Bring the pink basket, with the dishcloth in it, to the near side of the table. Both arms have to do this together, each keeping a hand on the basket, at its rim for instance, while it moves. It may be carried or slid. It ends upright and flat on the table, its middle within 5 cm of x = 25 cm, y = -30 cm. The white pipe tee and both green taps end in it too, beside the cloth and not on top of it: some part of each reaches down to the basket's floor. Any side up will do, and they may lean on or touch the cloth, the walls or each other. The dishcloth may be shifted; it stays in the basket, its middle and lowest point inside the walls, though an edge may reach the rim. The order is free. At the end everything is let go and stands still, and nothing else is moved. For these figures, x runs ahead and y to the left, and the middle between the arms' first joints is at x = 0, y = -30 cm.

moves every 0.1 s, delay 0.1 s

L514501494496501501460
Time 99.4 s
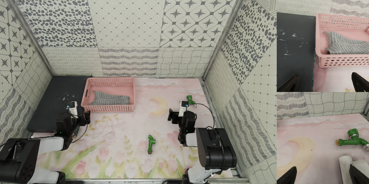C551 R559707382500539592599509496090 L416703377509539592599487496090

L527502488493501502460
L538502483490501503476
L538500482488500504500
L533501483487497505500
L520502487489496504500
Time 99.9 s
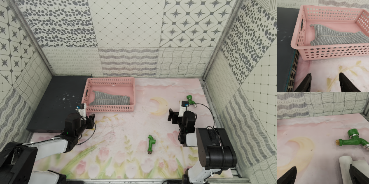C551 R559707382500539592599509496090 L431704372514547587599489490048

L519505485488495504500
L521506483488495505500
L531503482488496505500
L524501486490497504500
L520505486489496505500
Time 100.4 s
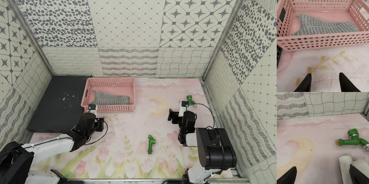C551 R559707382500539592599509496090 L446704366514558580599491489048

L521509483487496506500
L529508481486496507500
L524506483489497506500
L521506483489496506500
L520507481488496507500
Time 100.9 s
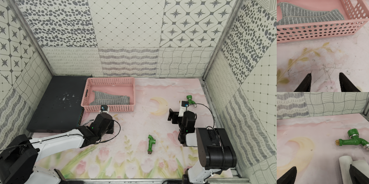C551 R559707382500539592599509496090 L459705360512569572599494489048

L529507480487497507500
L522505483489497506500
L519506482489497507500
L520506481488497508500
L529506479487498508500
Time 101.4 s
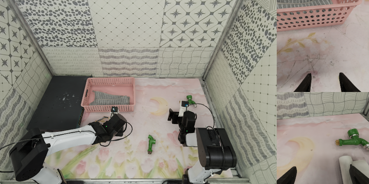C551 R559707382500539592599509496090 L472706354510578562599496489048

L521505482490498507500
L519506480489498508500
L520507478487499508500
L530507476486500508500
L522507478488500507500
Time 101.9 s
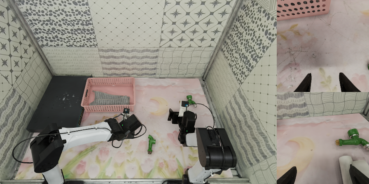C551 R559707382500539592599509496090 L486706349507585552599499489048

L520507477487500508500
L520507476486500509500
L527507475485500509500
L519507476488500509500
L516508474487500510500
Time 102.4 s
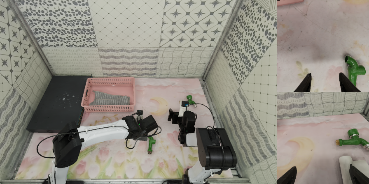C551 R559707382500539592599509496090 L502707343507591541599499486048

L514508476487500510500
L517507478487500509500
L512508478488501509500
L503507479490500510500
L499506481491500510500
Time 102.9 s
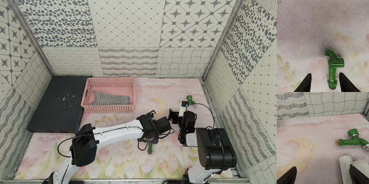C551 R559707382500539592599509496090 L514708338505595530599500485048

L498506484492500509500
L498506486493500509500
L496507487494500508500
L496506487495501508500
L495506487495501508500
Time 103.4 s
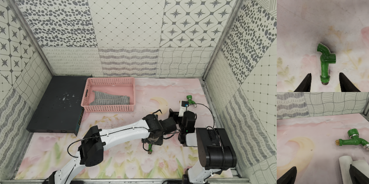C551 R559707382500539592599509496090 L518708335502597524599501484048

L498505488495501508500
L496506489495500508500
L492507489496500508500
L488507490496500508500
L488506491497500507500
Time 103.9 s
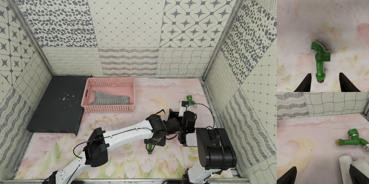C551 R559707382500539592599509496090 L521708334502598522599502484048

L489505492498500507500
L490505493498500506500
L491505494498500506500
L494504497499500504500
L496502499
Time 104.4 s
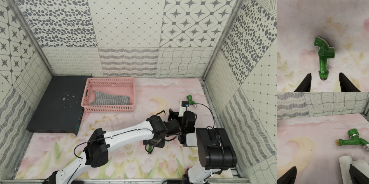C551 R559707382500539592599509496090 L519710332497598519598506483048

hold
hold
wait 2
L499503494
L498507487
L498515490
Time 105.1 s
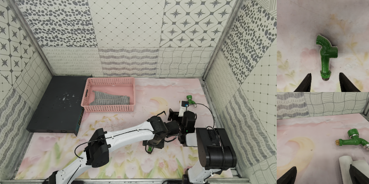C551 R559707382500539592599509496090 L517712330493598518598510484048

L503510497502500496500
L508504506503500493500
L509496509503499492500
L508495510503499492500
L506495510503499493500
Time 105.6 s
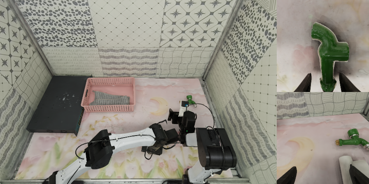C551 R559707382500539592599509496090 L516721327490598517598513482048

L504496509503500494500
L504496509502500495500
L504498509502500495500
L503501509502500496500
L501503509502500497500
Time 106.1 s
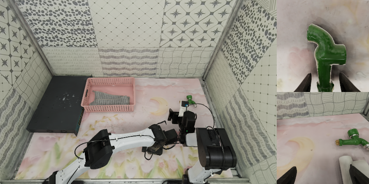C551 R559707382500539592599509496090 L517722327493598518598510482047

L501503509502500497500
L501503509502500497500
L501503509
L501503509
L501503509
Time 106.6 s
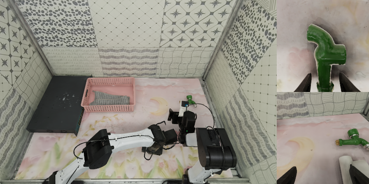C551 R559707382500539592599509496090 L517722327494598518598509482047

L500503509
L500503508
L500503508
L499502507
L498502505
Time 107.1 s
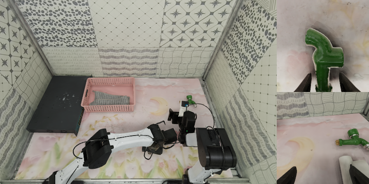C551 R559707382500539592599509496090 L518723329497598520598507482047

L497502502
L497502499
L497502499
L496502499
L496501500499500502460
L495500501499500502460
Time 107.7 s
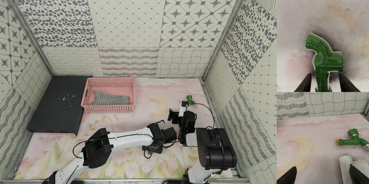C551 R559707382500539592599509496090 L518723330498598520598506483037

L490486502499500503473
L486473503499500502479
L478453507499501503479
L474433510500502502479
L470420517503509501490
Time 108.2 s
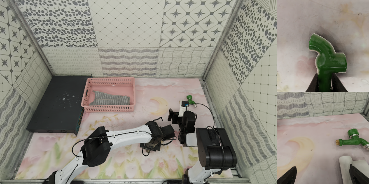C551 R559707382500539592599509496090 L513721332494598519598509483022

L479432512503509499490
L473437516504514501490
L472453519504516503490
L469459524505518504490
L468460527506519503490
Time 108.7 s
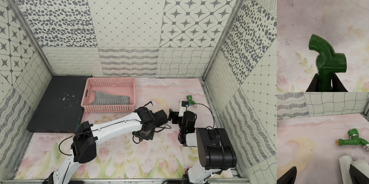C551 R559707382500539592599509496090 L504702341495597523595511472022

L468465528506520504490
L471470529506520503490
L474473530506521502490
L475477532507521502490
L477477534507521501490
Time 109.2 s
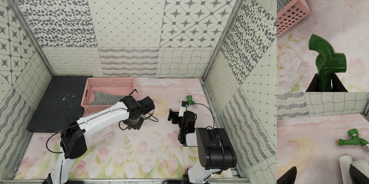C551 R559707382500539592599509496090 L490696354493596528587519455022

L479478535508521500490
L480479536508521500490
L481480536508522500490
L483479536509522500490
L492479525508517498490
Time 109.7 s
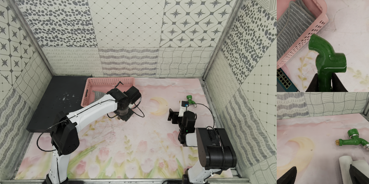C551 R559707382500539592599509496090 L477695368494594532575526438022

L493479525508517498490
L492479527508518498490
L487479533508519498490
L483480537508520498490
L483479538508521498490
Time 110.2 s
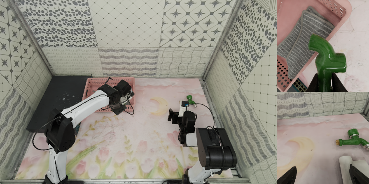C551 R559707382500539592599509496090 L467696380496593537561531427022

L486480536508522498490
L489481536509523498490
L490483537509523498490
L490486538509523498490
L490489538508523498490
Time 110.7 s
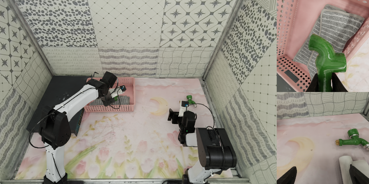C551 R559707382500539592599509496090 L454695394501591542544538419022

L491493540508523499490
L492494542508524499490
L493493543509524498490
L493491543509524498490
L493490543510523498490
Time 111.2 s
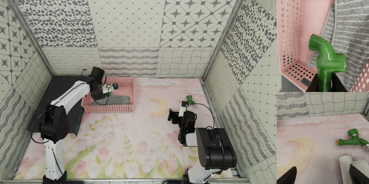C551 R559707382500539592599509496090 L442698408506589544525542413022

L494491542510523498490
L496493537509522498490
L500492532508520497490
L503491527508518497490
L508488522507515496490
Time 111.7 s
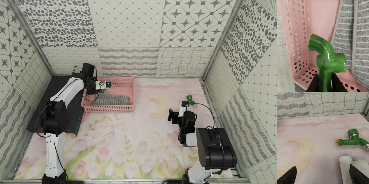C551 R559707382500539592599509496090 L432701420512588547506546412022

L510488519507513496490
L510487517506511496490
L510489514505510496490
L509489514505509495490
L509490512504508495490
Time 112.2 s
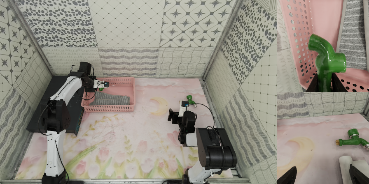C551 R559707382500539592599509496090 L430702426516586548496549413022

L509490511504508495490
L509490511504507496490
L511489508503506495490
L513489507503505495490
L514488505502505495490
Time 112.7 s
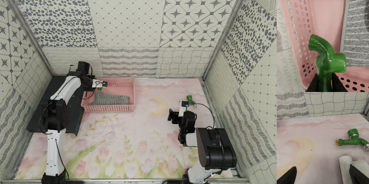C551 R559707382500539592599509496090 L428703428517585549492551414022

L514488504502504495490
L514488504502504495490
L514489503502504494490
L513490503502503495490
L510494502501502497490
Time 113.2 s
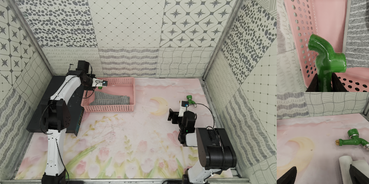C551 R559707382500539592599509496090 L429701429520584549492552415022

L506498501
L503500500
L502502499
L501502499
L501502499
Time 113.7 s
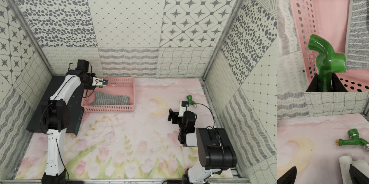C551 R559707382500539592599509496090 L430700430523583550492553416022

hold
hold
hold
hold
hold
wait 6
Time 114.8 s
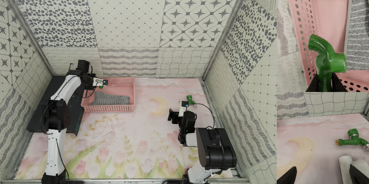C551 R559707382500539592599509496090 L430700429523584549492552415022

hold
L499508505
L499518510
L499529514
L499532516
L498526516
L498514517504500499490
L498500516506500499490
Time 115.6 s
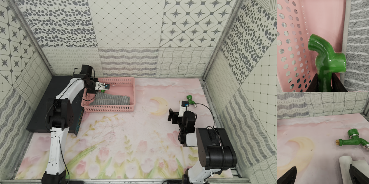C551 R559707382500539592599509496090 L431714431522586546491548413022

L497496516506500499490
L498496515506500499490
L497499514505500499490
L498502512504500499490
L497502511503500499490
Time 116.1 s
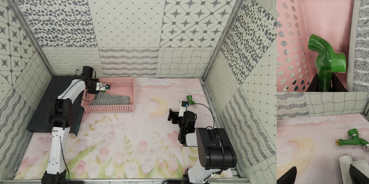C551 R559707382500539592599509496090 L431717434523585548492551414022

L497501512503500499490
L497499512504500499490
L498496511504500499490
L497496508
L497496507
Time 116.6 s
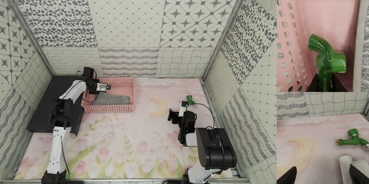C551 R559707382500539592599509496090 L431720436523584549492551415022

L497496506
L497496506
L497496506
L497496505
L497496504
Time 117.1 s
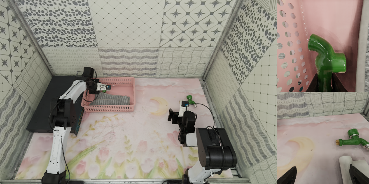C551 R559707382500539592599509496090 L432720436523584549492552415022

L497497503
L499497502
L500498501
hold
hold
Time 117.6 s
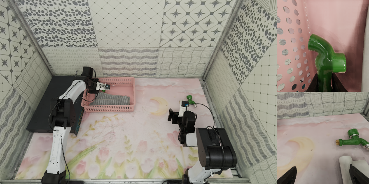C551 R559707382500539592599509496090 L430719437523583550492553416022

hold
hold
R500500500500500500460 L501500500500501501522
R500500500500500500460 L501500500500500501522
R500500500500500500479 L501500499500500500518
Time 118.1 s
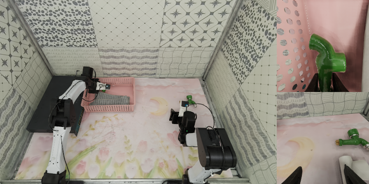C551 R559707382500539592599509496061 L431719438523583551492554416033

L500503498
L500503497
L500504497
R494499502499500500500 L500490493
R489498505497500500500 L499476488
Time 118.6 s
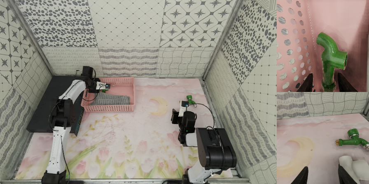C551 R559707382500539592599509496051 L431718438523583551492554416042

R480496508495499499500 L498464485498494497500
R475493512495500499500 L496452483499488493500
R472491514494501499500 L495448484500481490500
R471492514492502499500 L494453486500477488500
R471493514491503499500 L492462487500474487500
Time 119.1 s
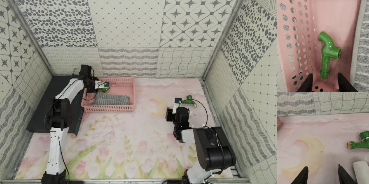C551 R549706386497544590600507500051 L430711433523583550503551414042

R470496513490503499500 L491469489500473487500
R471500511488503499500 L489472489501472486500
R471504511487504498500 L489468491502472486500
R471507510486504498500 L488466491503471486500
R471507509486503497500 L487465492504471486500
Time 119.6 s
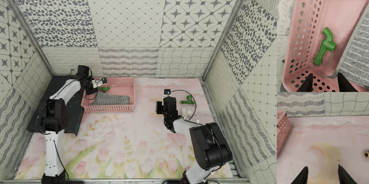C551 R534700393496551586600507501051 L428707426520583552536543417042

R471506509486503497500 L486468490504471487500
R471505509486503497500 L485471490504471487500
R471505509486503497500 L484473490504471487500
R471506508486503497500 L483474490504471486500
R471506507486503496500 L482475489504471486500
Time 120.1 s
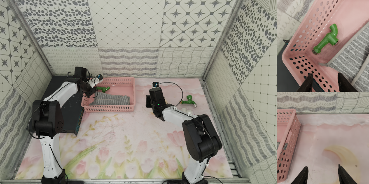C551 R520698399496561579600505501051 L425703420515581556565534432042

R470506507486503496500 L481475489504471486500
R470506506487502496500 L480476489504470487500
R471506506487502496500 L480477490504470487500
R474507504487502495500 L480478490504471488500
R477507504487502495500 L480479491504473489500
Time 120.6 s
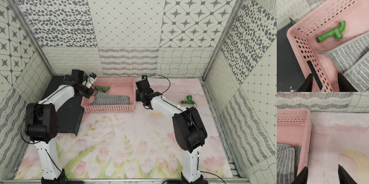C551 R505696405496569572600504502051 L421701414510581558587521456042

R483508500489502496500 L482480493504477491500
R488509498490503496500 L483480493504479491500
R491509496491503496500 L484481493504481492500
R491508498492502496500 L485482493504482493500
R492507498493502496500 L486482495504484495500
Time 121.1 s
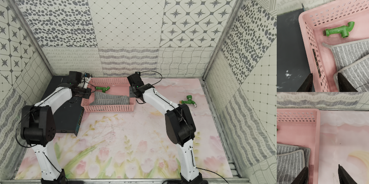C551 R497695408497576565600502502051 L418700410506581559597509477042

R496507496495502496500 L488482497505488497500
R497507496495502497500 L488483497504488497500
R497507497496502497500 L487483495504487496500
R495505500496502497500 L486482494504485496500
R494505500496501497500 L485483492504484495500
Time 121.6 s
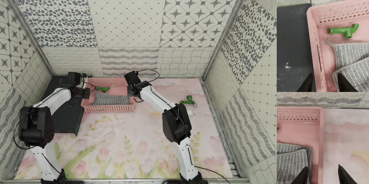C551 R494695409498578562600501501051 L416700409504581559599503489042

R495506498497501497500 L486483495504487497500
R498507496497501497500 L488483497504490499500
R500507495497502498500 L489483500504493500500
R501507497498502498500 L491484500504495501500
R500506498 L491484500504496501500
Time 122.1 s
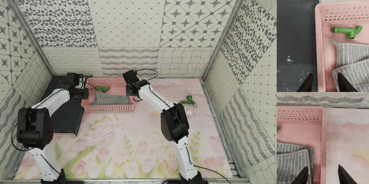C551 R493695409499579561600501502051 L415700407502581559600499498042

R500505498 L491484500504496502500
R500505498 L492486500504496501500
R500503499 L495491499503497501500
L498498499
L499502500
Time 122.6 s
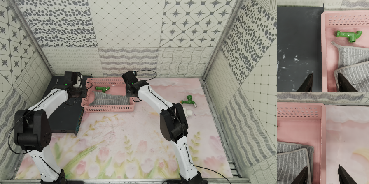C551 R493696408500580560600499501051 L413695407499578562600500502042

L500502501
L501501501
hold
hold
L501502501
hold
L501502500
hold
L501502500
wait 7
R500510508 L500512508
R500519515 L500520514
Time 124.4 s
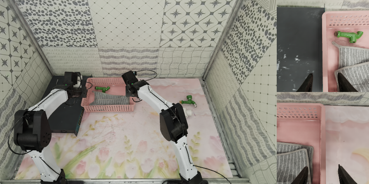C551 R493696409501580560600499500051 L412695407498578562600500503042

R500520516 L500520514
R500521517 L499517515
R502516517 L499508517502500500500
R502510519 L499505519
R502509517 L498505518
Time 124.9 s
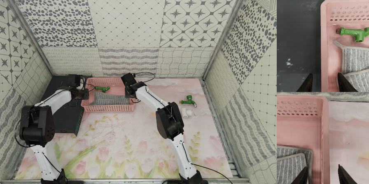C551 R492705413502581559600498500051 L413705410498580560600500503042

R501508514 L498503515
R500508512501500501500 L497501513
R500507511 L497500513
R501507510 L497500513
R502508509 L497501512
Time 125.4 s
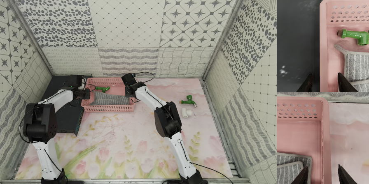C551 R491708416502580560600498499051 L413708414498580560600500503042

R503507510 L497501511
R503504509 L497499509
R503502507 L498496508
R503500505 L498494508
R502499505 L498494508
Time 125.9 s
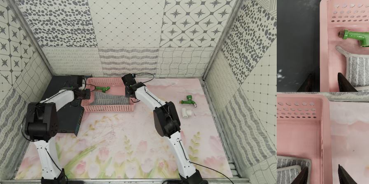C551 R491710418503580559600498499051 L413710415498580560600500503042

R502500505 L498495507
R502500505 L498496506
R502501504 L498497504
R501501502 L499498503
hold
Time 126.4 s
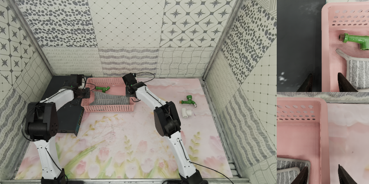C551 R492710419502580560600498499051 L412709416497579562600500504042

hold
hold
hold
hold
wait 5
R500501499499500500460 L500500500499500500460
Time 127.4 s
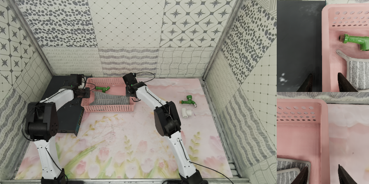C551 R492710419501580560600499499051 L412709417498579562600501503042

R501501500499500500460 L500500500499500500460
R501501500499500500468 L500500499499500500480
R500501499499500500487 L499503497498499502489
R501501499500500499488 L499503497499499502489
R502502499500500498488 L498502497499500503489
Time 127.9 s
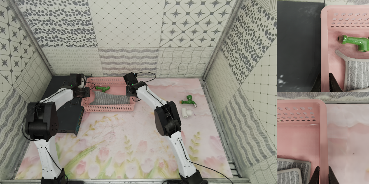C551 R492710420500580560600501498012 L412708417500578562600498503012

R502501499 L497502497499499503490
R502497499 L497498497499499503490
R502493499 L496494497
R502488499 L497489497
R502484499 L497484497
R502485499 L497485498
R502486500 L497486499
R502487501502500498490 L496487500501499503490
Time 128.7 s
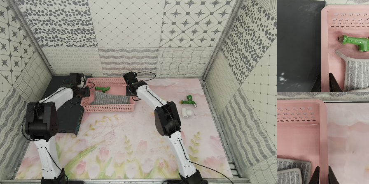C551 R492709419500581558600501498012 L412708417500580560600498503012

R502487502502500498490 L497487500502500503490
R502487502503500497490 L497487501502500503490
R502488503503499498490 L496488501502499503490
R502489503503500498490 L496488502503500503490
R502489503503500498490 L497489502503500503490
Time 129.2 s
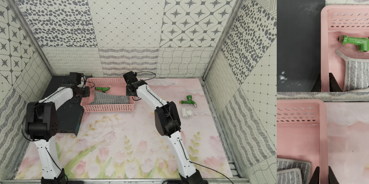C551 R492708419500582557600501498012 L412707416500580559600497504012

R502490502503500498490 L497490501502500503490
R503493501502500498490 L497494501
R504496500 L498497501
R503497500 L498497501
R503497500 L499498500
R504497500 L499498500
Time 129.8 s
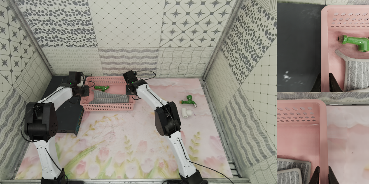C551 R492707420499581559600502499012 L412705417499580561600498504012

R504497499
R504497499
R504498499
R504499499
R504500499 L499502500
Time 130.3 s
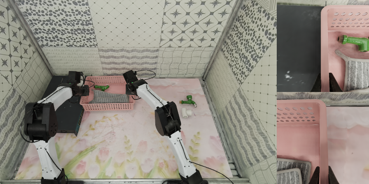C551 R492706420499580559600502499012 L412704417499579561600499504012

R503501499 L499503500
R503501499 L499503500
R503501499 L499503499
R503501499 L499503499
R503501499 L499503500
R503501499 L499503500
R508501486 L504502487
R513501474 L509502474
R516500463 L513502462
R515497464 L512498460
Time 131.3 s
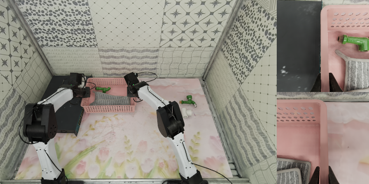C551 R495706413501581559600500498012 L415705412500580560600499502012

R512497470 L509497466
R511500470 L508500466
R512504468 L509504463
R512506468 L508507463
R512506467499500500490 L509507462
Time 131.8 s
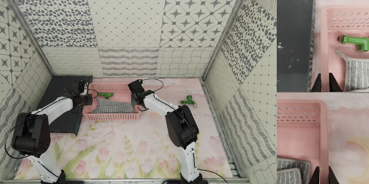C551 R501704398501580561600500498013 L422702397500579562600499501012

R513505466 L509506461499498501490
R513507466 L509508462
R514508463 L510509460497499501490
R514509462497501500490 L510510459497499501490
R513510463496500500490 L509512459496498501490
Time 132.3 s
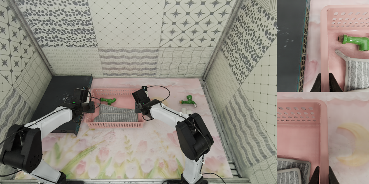C551 R507702384501578562600500497013 L428700383500577564600499501012

R513511462496500500490 L509513456495498500490
R514513460495500500490 L510514455495498501490
R513515460494500500490 L508516455494498501490
R513515458493500500490 L509517453493498501490
R514516456493500500490 L509517451493498501490
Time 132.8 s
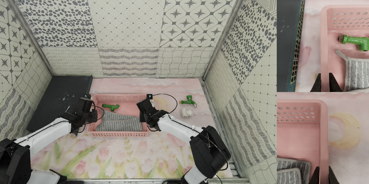C551 R514700370502576565600500497013 L434699370501575566600499500012

R513517457492500500490 L509519452492498501490
R514520455491500500490 L509522450491498501490
R513522455491500500490 L508524451490498501490
R513524456490500500490 L507526451490498501490
R508523465489500500490 L503525461490497500490
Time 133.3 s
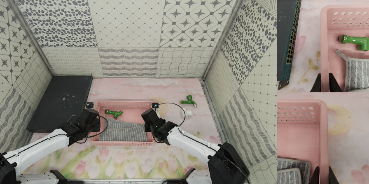C551 R520699356502574567600501496013 L440697356501574568600500499012

R505526472489500500490 L501529466489497500490
R504531474489500500490 L500532470489497500490
R504533474489500500490 L500534470489498500490
R504530477490500500490 L499532473490498500490
R502526481491500500490 L498528476491497500490
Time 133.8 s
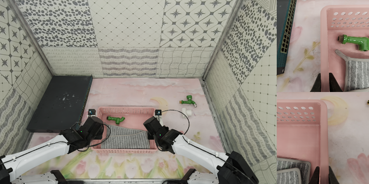C551 R523703348502575566600501496013 L443701348501574567600500499012

R502524482491500500490 L498526478491497500490
R502524483491500500490 L497526478491498500490
R502524483491500500490 L497526479491498500490
R502524483491500500490 L497526479491498500490
R502523484490500500490 L497525480491498500490
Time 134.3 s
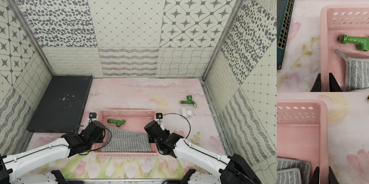C551 R524705345502575566600501496013 L444703345501574567600500499012

R501521486490500500490 L496524482490498500490
R500520487490500500490 L495522483490498500490
R500520488490500500490 L495522484490498500490
R500520488490500500490 L495522484490498500490
R500520488490500500490 L495522484490498500490
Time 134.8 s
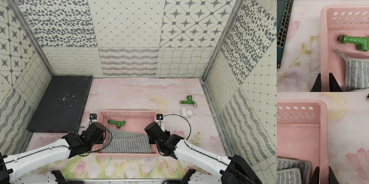C551 R524706344502575566600501496013 L445704345501574567600500499012

R500519488490500500490 L495521485491498501490
R500516489491500500490 L496517487492498501490
R501511492494501501490 L496512491494499501490
R501506495496501501490 L496507495496499501490
R501503497 L496503497
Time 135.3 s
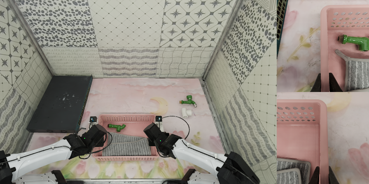C551 R524710342502579561600500497013 L444708341500578562600499501012

R501502498 L497503498
R500502498 L497503497
R500502497 L497502498
R500502497 L498502497
R500502498 L498502497
R500502498 L498502497
R500502498 L497502498
R500502498 L498502498
R500502498 L498502498
R500501498 L498502498
R500501498 L498502498
R500501498 L498502498
R500501498 L498502498
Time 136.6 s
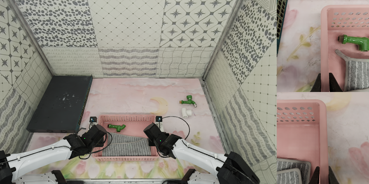C551 R524710342502580560600501496012 L444708341500579562600499501012

R500501498 L498502498
R500501498 L499502498
R500501499499499499540 L498501498499501501534
R500501499499499499540 L499501499499501501534
R498500501501499501540 L501500501501500499525
R486488513507501508536 L515492511506498490500
R484486516509501510530 L515491512506498489500
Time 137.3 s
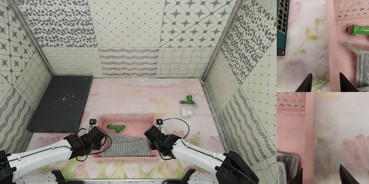C551 R529714336509585553600490498064 L440711337493582557600510498045

R482485518510501511513 L517490513506498489500
R482485519510501511500 L516491512506498489500
R483485517509501510500 L516491512506498489500
R485487515508501509500 L516491511506498490500
R487474513507501508500 L514485509505499491500
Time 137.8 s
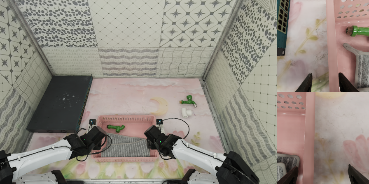C551 R528713338507583555600493498085 L440711338494582557600508500045

R489461510505501506500 L511479505504500493500
R504453518502501505500 L508469502503501495500
R522455522498501502500 L506459499503501496500
R536477523493500499500 L499461496502501498500
R534494519489495498500 L492468491
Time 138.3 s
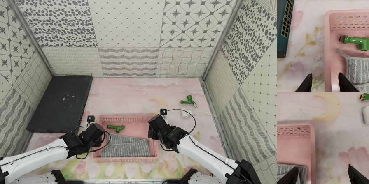C551 R530697347505580560600501491085 L442703339498580561600501502045

R528505518487492499500 L487475488
R515506513489491500500 L490481491
R513506516491490502500 L487484492
R515507519491491502500 L484487492
R522508525491493502500 L479487491
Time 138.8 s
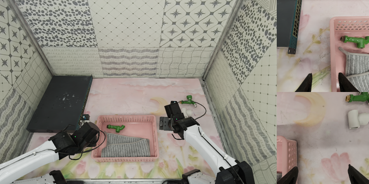C551 R545697354507586551599497490085 L438695336498580560600501502045

R514506521493493502500 L483490492
R514507520493492503500 L482495491499503502500
R517508522493493503500 L480498490498504502500
R524510527492494504500 L476499489498504502500
R516510521493494503500 L482499490498504502500
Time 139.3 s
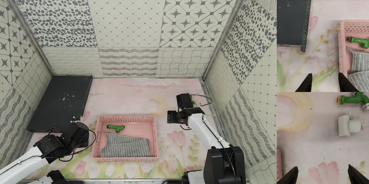C551 R556700363508590542599496490085 L429691334498579562600499505045

R515511520493493504500 L484500490498505503500
R517511521492494504500 L483499489498506502500
R521513525492495504500 L480499489498505502500
R518512519493496503500 L484500490498506502500
R512512514493495503500 L489500491499507502500
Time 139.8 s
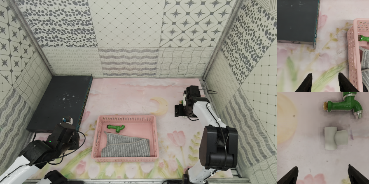C551 R568704373507594534599496491085 L419689330497578562600498507045

R509510512494495504500 L492501493498507502500
R509510513495496504500 L493501494498506502500
R508511510495496504500 L495499495499506501500
R504510507495496504500 L497498496500506501500
R502509506496496504500 L498498497500506501500
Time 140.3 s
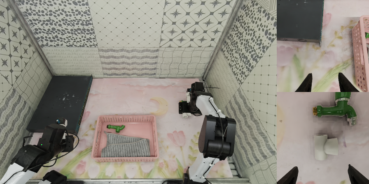C551 R574706378507595529600495492085 L414689328497579561600500505045

R501508506496497504500 L499498498500505501500
R501508505496497504500 L499498498501505500500
R501508506496498504500 L499497499501504500500
R501509505496498504500 L498497499502504500500
R499508503497498504500 L501498499501505500500
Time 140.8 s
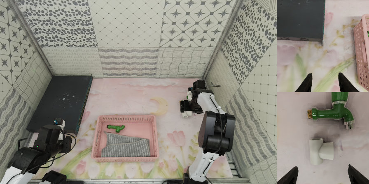C551 R577707380507596526600495493085 L412689327497579561600500505045

R497508501498498505500 L502498500501505500500
R496506500498498505500 L504498500501505500500
R495506501498498504500 L503498501501504500500
R495506501498497504500 L503498501501503500500
R495506501498497504500 L503498502501503500500
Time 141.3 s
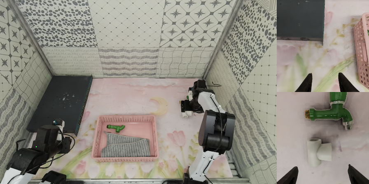C551 R578707380507597525600495493085 L412689326498580560600500503045

R495506501499498504500 L502498502
R497504500499499503500 L502498502
R498501500 L501498502
L501498502
L500498502
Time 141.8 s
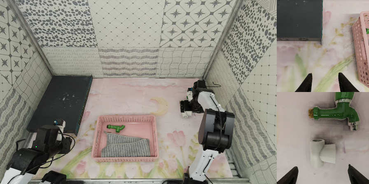C551 R577709381502597524600499495085 L412689326500580560600500500045

L500498502
L500498502
L500498501
hold
hold
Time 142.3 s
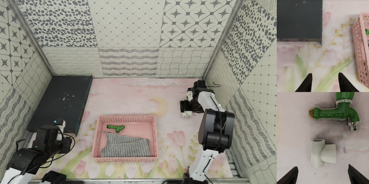C551 R577709381502597524600499495085 L413689326500579561600500500045

R500509500
R499518500500501499500
R499525501
R499528501
R499525503
R500516504
R500513503
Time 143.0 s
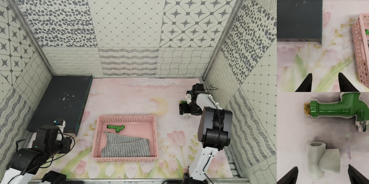C551 R577716381502597523600499495085 L413689326500579561600500500045

R500512502
R499514501
R499516500
R499515500
R499515500
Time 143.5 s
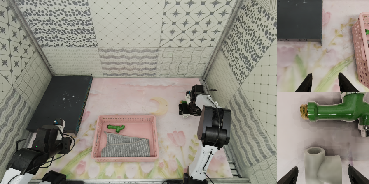C551 R577719382502597524600499495085 L413689326500579561600500500045

R499512500
R499509499
R499507498
R499506498
R499506497
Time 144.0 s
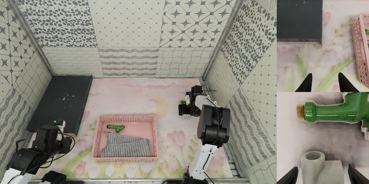C551 R577722383502597525600499495085 L413689327500579561600500500045

R499505497
R499503499
hold
hold
hold
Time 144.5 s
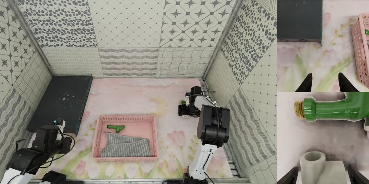C551 R577723383503597525600499494085 L413688327500579561600500500045

hold
hold
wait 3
R499501499500500500460
R499501499500500500460
R499501498499500500460
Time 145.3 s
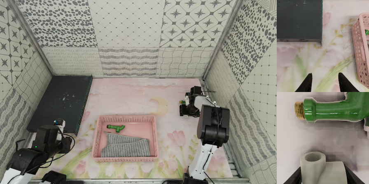C551 R577723383503597525600498494063 L412688327500579561600500500045

R500501498499500500460
R500501498499500500460
R500501498499500500460
R497486497
R495472496
R482453495
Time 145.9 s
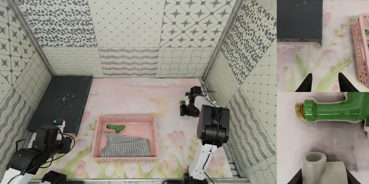C551 R577723383503597524600498494059 L412688327500579561600500500045

R471434493501498500490
R460425495505496500490
R456425494506495500490
R464442492505496500490
R474457491503498500490
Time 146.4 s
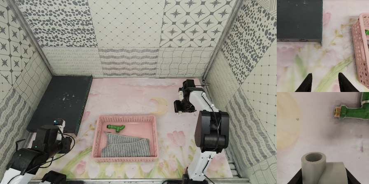C551 R562706379501597522600498501059 L412688327500579561600500500045

R489471495
R498476500504502500490
R502476505505502500490
R502476507507501500490
R502476508507501500490
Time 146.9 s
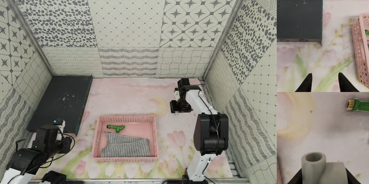C551 R557703375501598518600499502059 L412688327500579561600500500045

R502477508507501500490
R502479508507501500490
R501485505505501500490
R501493502
hold
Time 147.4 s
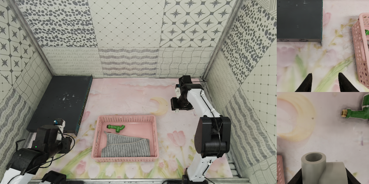C551 R557697377501597524600499502059 L412688327500579561600500500045

R501502500
R500502500
R500502500
R500502500
R500502500
R500502500
R500502500
R500502500
R500502500
R500502500
R500502500
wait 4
R487501497500498500490
R474499493500497500490
R462498489500495500490
R455497486500495500490
R456495483500496500490
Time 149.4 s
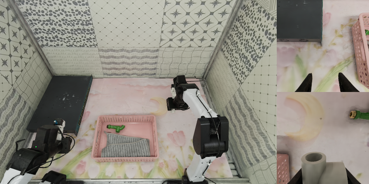C551 R549697376500597524600498506059 L412688327500579561600500500045

R472494486
R473492486501499500490
R471492484501498500490
R463492482501497500490
R471492485
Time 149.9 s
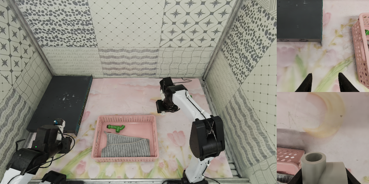C551 R535696372499597523599498512059 L412688327500579561600500500045

R472491486501498500490
R471490487501499500490
R464489486502498500490
R470490490502498500490
R471493491501498500490
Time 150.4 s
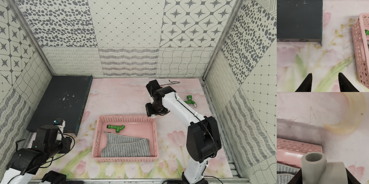C551 R520695367497597523598498518059 L412688327500579561600500500045

R470495491501498499490
R463497489501497499490
R470500489
R471504490499498499490
R471507491500499499490
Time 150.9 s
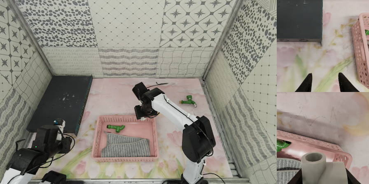C551 R507694363496597524597499523059 L412688327500579561600500500045

R464510491500498499490
R465520489500496500490
R471528493501496500490
R477535497502497501490
R485529498
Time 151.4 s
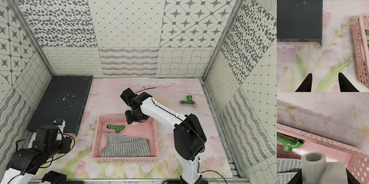C551 R495700359495597522596498528059 L412688327500579561600500500045

R490531500
R493530502
R495532501
R495531500502499500490
R495524501
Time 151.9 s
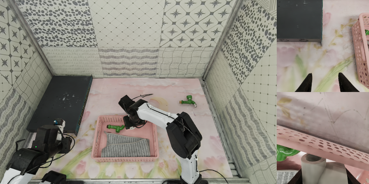C551 R492712358495598522596498529059 L412688327500579561600500500045

R495519501
R496516501
R498516500
R499515499
R500515498
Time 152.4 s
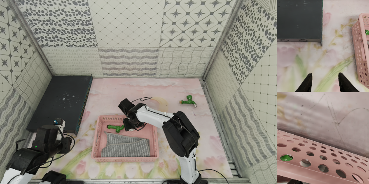C551 R491718359494597523596499529059 L412688327500579561600500500045

R500515498
R500515497
R500512497
R501509497
R500506497
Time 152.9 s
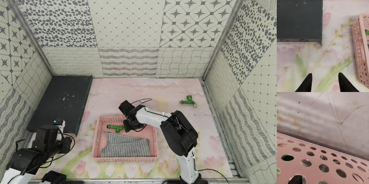C551 R491721359494597523596499529059 L412688327500579561600500501045

R501506497
R501506497
R501506497
R501505497
R501503498
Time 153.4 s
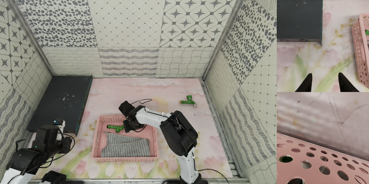C551 R491722358494597524596499530059 L412688327500579561600500501045

R501502498
R501502498
R501502498
R501502498
R501502498
R501502498
R501502498
R502502498
R501502498
R501502498499500499514
R501502498499500499514
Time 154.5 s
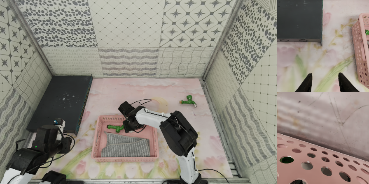C551 R491722359494597525595498530059 L412688327500579561600500501045

R501502498499500499513
R501502498
R501502498
R501502498
R502488494
R503474491
R507452489
R512430489
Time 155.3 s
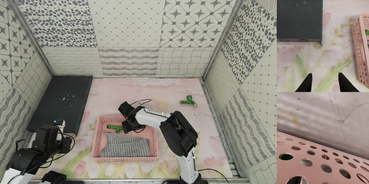C551 R492722357496597523595497530071 L412688327500579561600500501045

R525422505503503502500
R538424520506505503500
R546446527505506501500
R549465529503505499500
R542475528503503499500
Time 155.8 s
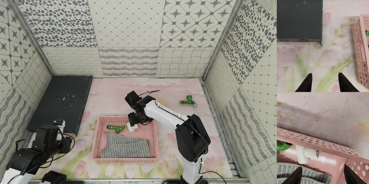C551 R503703360499597523597495525071 L412688327500579561600500501045

R527477522505501501500
R526478525506501501500
R528479528507501502500
R533479533507502501500
R528480530507502502500
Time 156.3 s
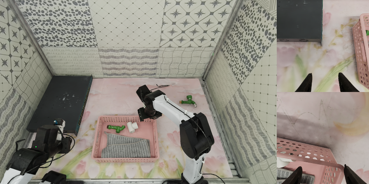C551 R517702366504598521597492521071 L412688327500579561600500501045

R526482530507501502500
R528486531507501501500
R532488535507502501500
R527488532507502501500
R528490532507502500500
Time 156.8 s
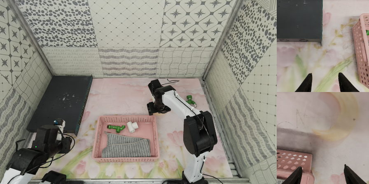C551 R529702375506597522598490517071 L412688327500579561600500501045

R529489532508501500500
R534488537509502500500
R529487533509502501500
R529487533509502500500
R530488533508502500500
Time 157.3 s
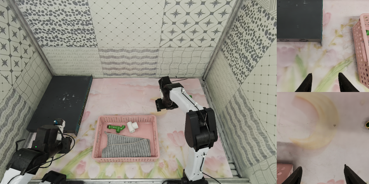C551 R542704382509597523599488512071 L412688327500579561600500501045

R536489537509502500500
R531488532508502500500
R532489531508502500500
R532489532509502500500
R536490535509502499500
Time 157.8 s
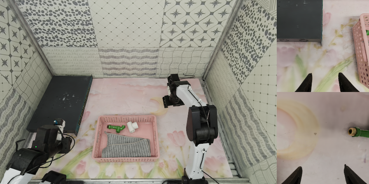C551 R553706389511597524599486509071 L412688327500579561600500501045

R531489530509502500500
R532489531509502500500
R534489531509502499500
R539490536509503499500
R534489530508502499500
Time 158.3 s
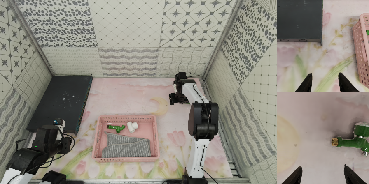C551 R565709397514596525599484505071 L412688327500579561600500501045

R533490529508502499500
R531489527508501499500
R531488529508502499500
R531489526508502499500
R526487522507502499500
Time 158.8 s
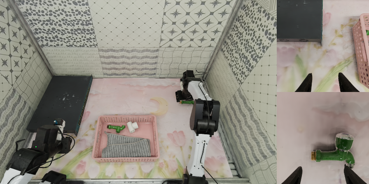C551 R577712404517595526598483501071 L412688327500579561600500501045

R521487519507501499500
R518486518507501499500
R517486516506501499500
R517486515506501499500
R517486515506501500500
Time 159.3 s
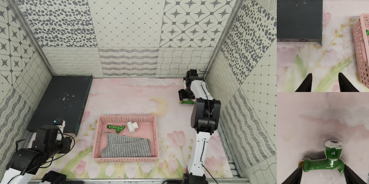C551 R582713408518595527598482499071 L412688327500579561600500501045

R516486513506501500500
R516486513506501500500
R514486512506501500500
R511486511506501500500
R509485510505501500500
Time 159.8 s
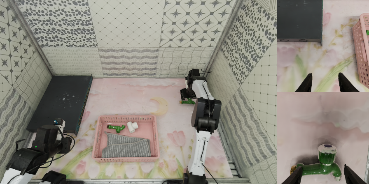C551 R585714410519594528598481498071 L412688327500579561600500501045

R509485510505501500500
R508485510506501500500
R508485508505501500500
R507487507505500500500
R505487507505500500500
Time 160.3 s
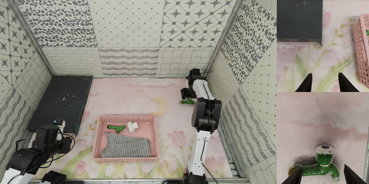C551 R586713411519594529598481497071 L412688327500579561600500501045

R502491505503499500500
R499492504
R499493504
R499496501
R499498500
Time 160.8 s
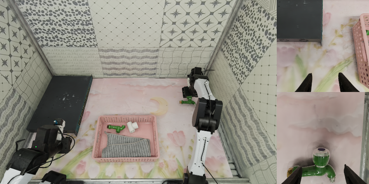C551 R588711412519593531598481497071 L412688327500579561600500501045

R499498500
R499498500
R499498500
R499498500
R499498500
R500498500
R500498500
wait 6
R500506497501500500489
R500514494501500500489
R501522496501500500493
R502524501
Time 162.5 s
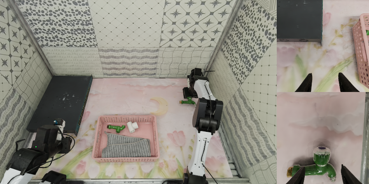C551 R587712411519593532598481497061 L412688327500579561600500501045

R503523505
R502519505
R502522503
R502525501
R503528500496499501500
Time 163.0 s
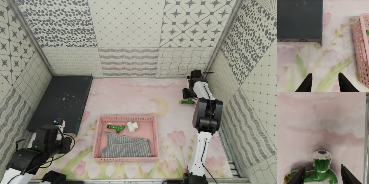C551 R588714413520591536598481496061 L412688327500579561600500501045

R503532499495500501500
R503535499495500501500
R504535500495500501500
R504530500496500501500
R503527499496500501500
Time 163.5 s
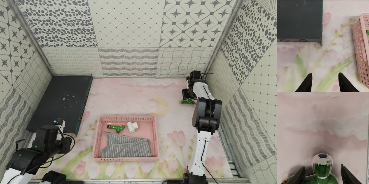C551 R588717414519591535598480497061 L412688327500579561600500501045

R503524499497500501500
R503523498496500501500
R503524498496500501500
R503524497496500501500
R502521497496500501500
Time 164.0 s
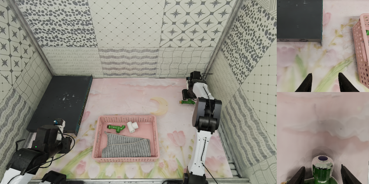C551 R588719414519592535598480497061 L412688327500579561600500501045

R501512498
R500505499
R500505499
R500505499
R500505498
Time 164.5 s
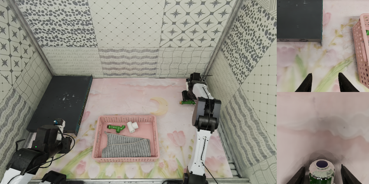C551 R589722414519592534598481498061 L412688327500579561600500501045

R499505497
R499505497
R499504497
R499505497
R500504497
R500504497499501500460
R500504497499501500460
R500503497499501500460
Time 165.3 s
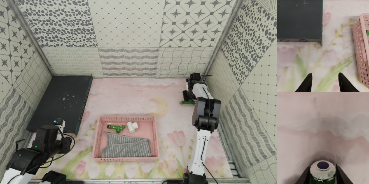C551 R588722414518592534598482498040 L412688327500579561600500501045

R501502497499501500464
R501502497499500500464
R500502497499500500464
R498488496
R496474494
R485454487
R474435480
R464423475
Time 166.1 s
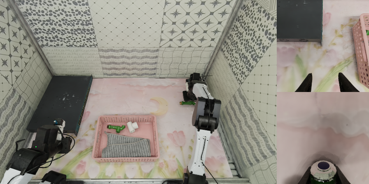C551 R588722411517594530598482499037 L412688327500579561600500501045

R469427486506500499490
R466428486508501499490
R474442487507502499490
R477450485505502499490
R485456492506502499490
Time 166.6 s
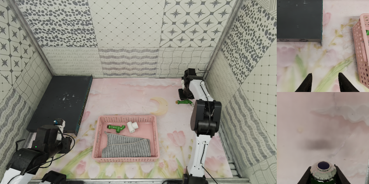C551 R576707403517595527598482500037 L412688327500579561600500501045

R491461498508502499490
R497465501508502499490
R498466502508501499490
R498464504509501499490
R498464505509501499490
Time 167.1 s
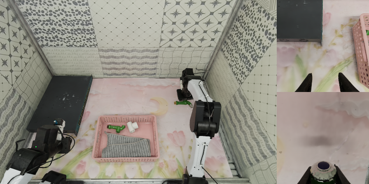C551 R573705401517595525598482500037 L412688327500579561600500501045

R498466505509501499490
R497474504507500499490
R498485504504500500490
R499494504
R500500503
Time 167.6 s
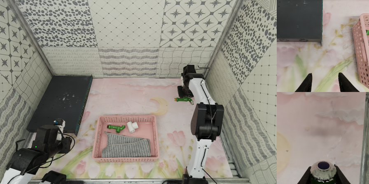C551 R573696401518593532598481498037 L412688327500579561600500501045

R500503501
R500505500
R500505500
R500505500
R500505500
R500505500
R500505500
R500504500
R500504500
R500504500
R500502500
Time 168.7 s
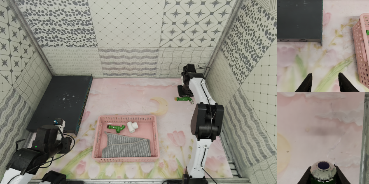C551 R573696402518593533598481498037 L412688327500579561600500501045

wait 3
R489498493
R478496485
R467494477
R461486474
R463475476505500499490
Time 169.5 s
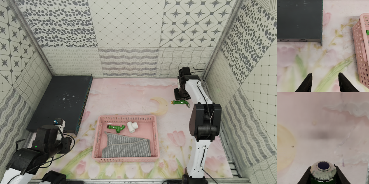C551 R566700397517595528598483500037 L412688327500579561600500501045

R467474476506502498490
R469478474505502498490
R469483473504503498490
R480486480503503498490
R480487480503503498490
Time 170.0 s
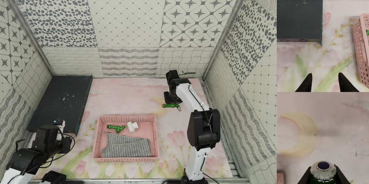C551 R549695388516594531598483502037 L412688327500579561600500501045

R479487477503503498490
R473486471502503498490
R479486477502502498490
R480486478503503498490
R481489475502504498490
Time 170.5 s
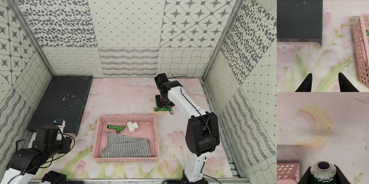C551 R537693381515594532599483503037 L412688327500579561600500501045

R476489470502504498490
R482489477502502498490
R482489477502503498490
R482491476502504498490
R476491472502504497490
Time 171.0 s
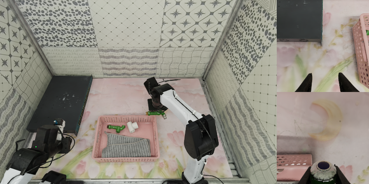C551 R527692374516594531598483502037 L412688327500579561600500501045

R471498469503502498490
R474505470503503498490
R479510473503504498490
R484517482504504499490
R488525489505504499490
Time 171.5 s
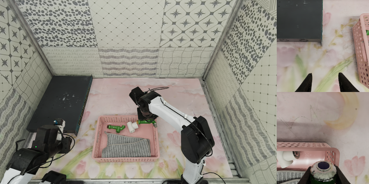C551 R513696362516594530598482504037 L412688327500579561600500501045

R491533492505504499490
R494536497505503499490
R496535501504502499490
R499531504504502499490
R500525505505501499490
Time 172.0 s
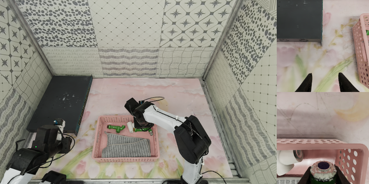C551 R509710357517594530598481502037 L412688327500579561600500501045

R500518504505501499490
R501515504504501499490
R501513503504501498490
R503512502503500498490
R504512500502500497490
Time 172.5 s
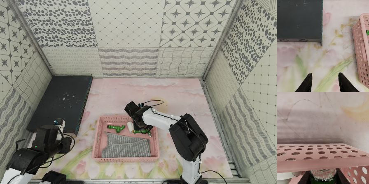C551 R508717359516594531599483500037 L412688327500579561600500501045

R504511500502500497490
R504511500502500497490
R505511500502500497490
R505508500502500497490
R505505499502500497490
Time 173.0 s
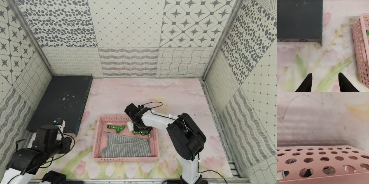C551 R508721359516594532599483500037 L412688327500579561600500501045

R505503499502500497490
R505502499502500497490
R505502499502500496490
R506502499502500496490
R505501499501500497490
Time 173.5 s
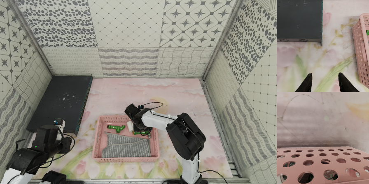C551 R508721359516593533599483500037 L412688327500579561600500501045

R504501499
hold
hold
hold
hold
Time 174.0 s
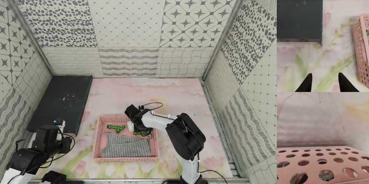C551 R509722359518593533598481500037 L412688327500579561600500501045

R501500500500500500514
R500500499500500500514
R500500499500500500513
R499501498
R499501498
R499501498
R497488494
R495475489
R495453484
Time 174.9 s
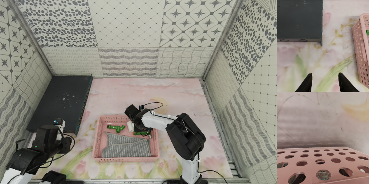C551 R510721358519592534598480500049 L412688327500579561600500501045

R495432483
R500422486
R507424486
R513443485
R514459486497501497500
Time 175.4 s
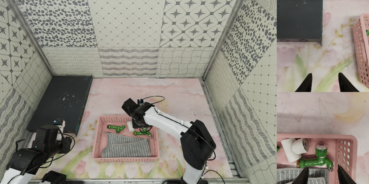C551 R507698355516592537599483500049 L412688327500579561600500501045

R511476489497501497500
R507485492
R504488496
R501488499
R500487500
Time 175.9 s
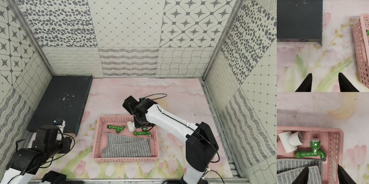C551 R510693351519592533598479500049 L412688327500579561600500501045

R499487501
R499489501
R500492501
R500496500
hold
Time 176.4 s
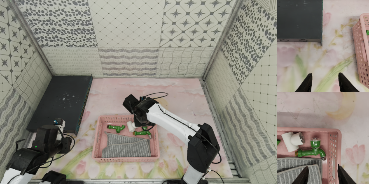C551 R510690351518592534598481500049 L412688327500579561600500501045

hold
hold
hold
hold
hold
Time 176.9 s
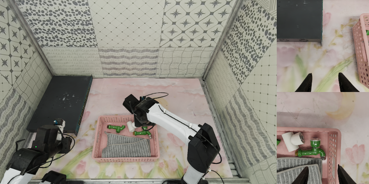C551 R510690351518592534598481500049 L412688327500579561600500501045

hold
hold
hold
hold
hold
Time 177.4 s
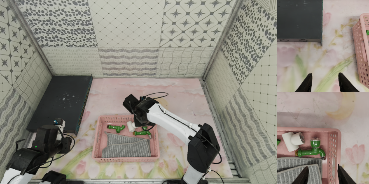C551 R510690351518592534598481500049 L412688327500579561600500501045

hold
hold
hold
hold
hold
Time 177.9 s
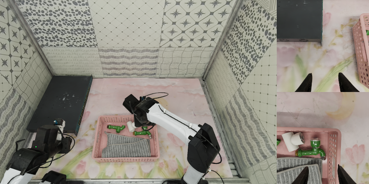C551 R510690351518592534598481500049 L412688327500579561600500501045

done
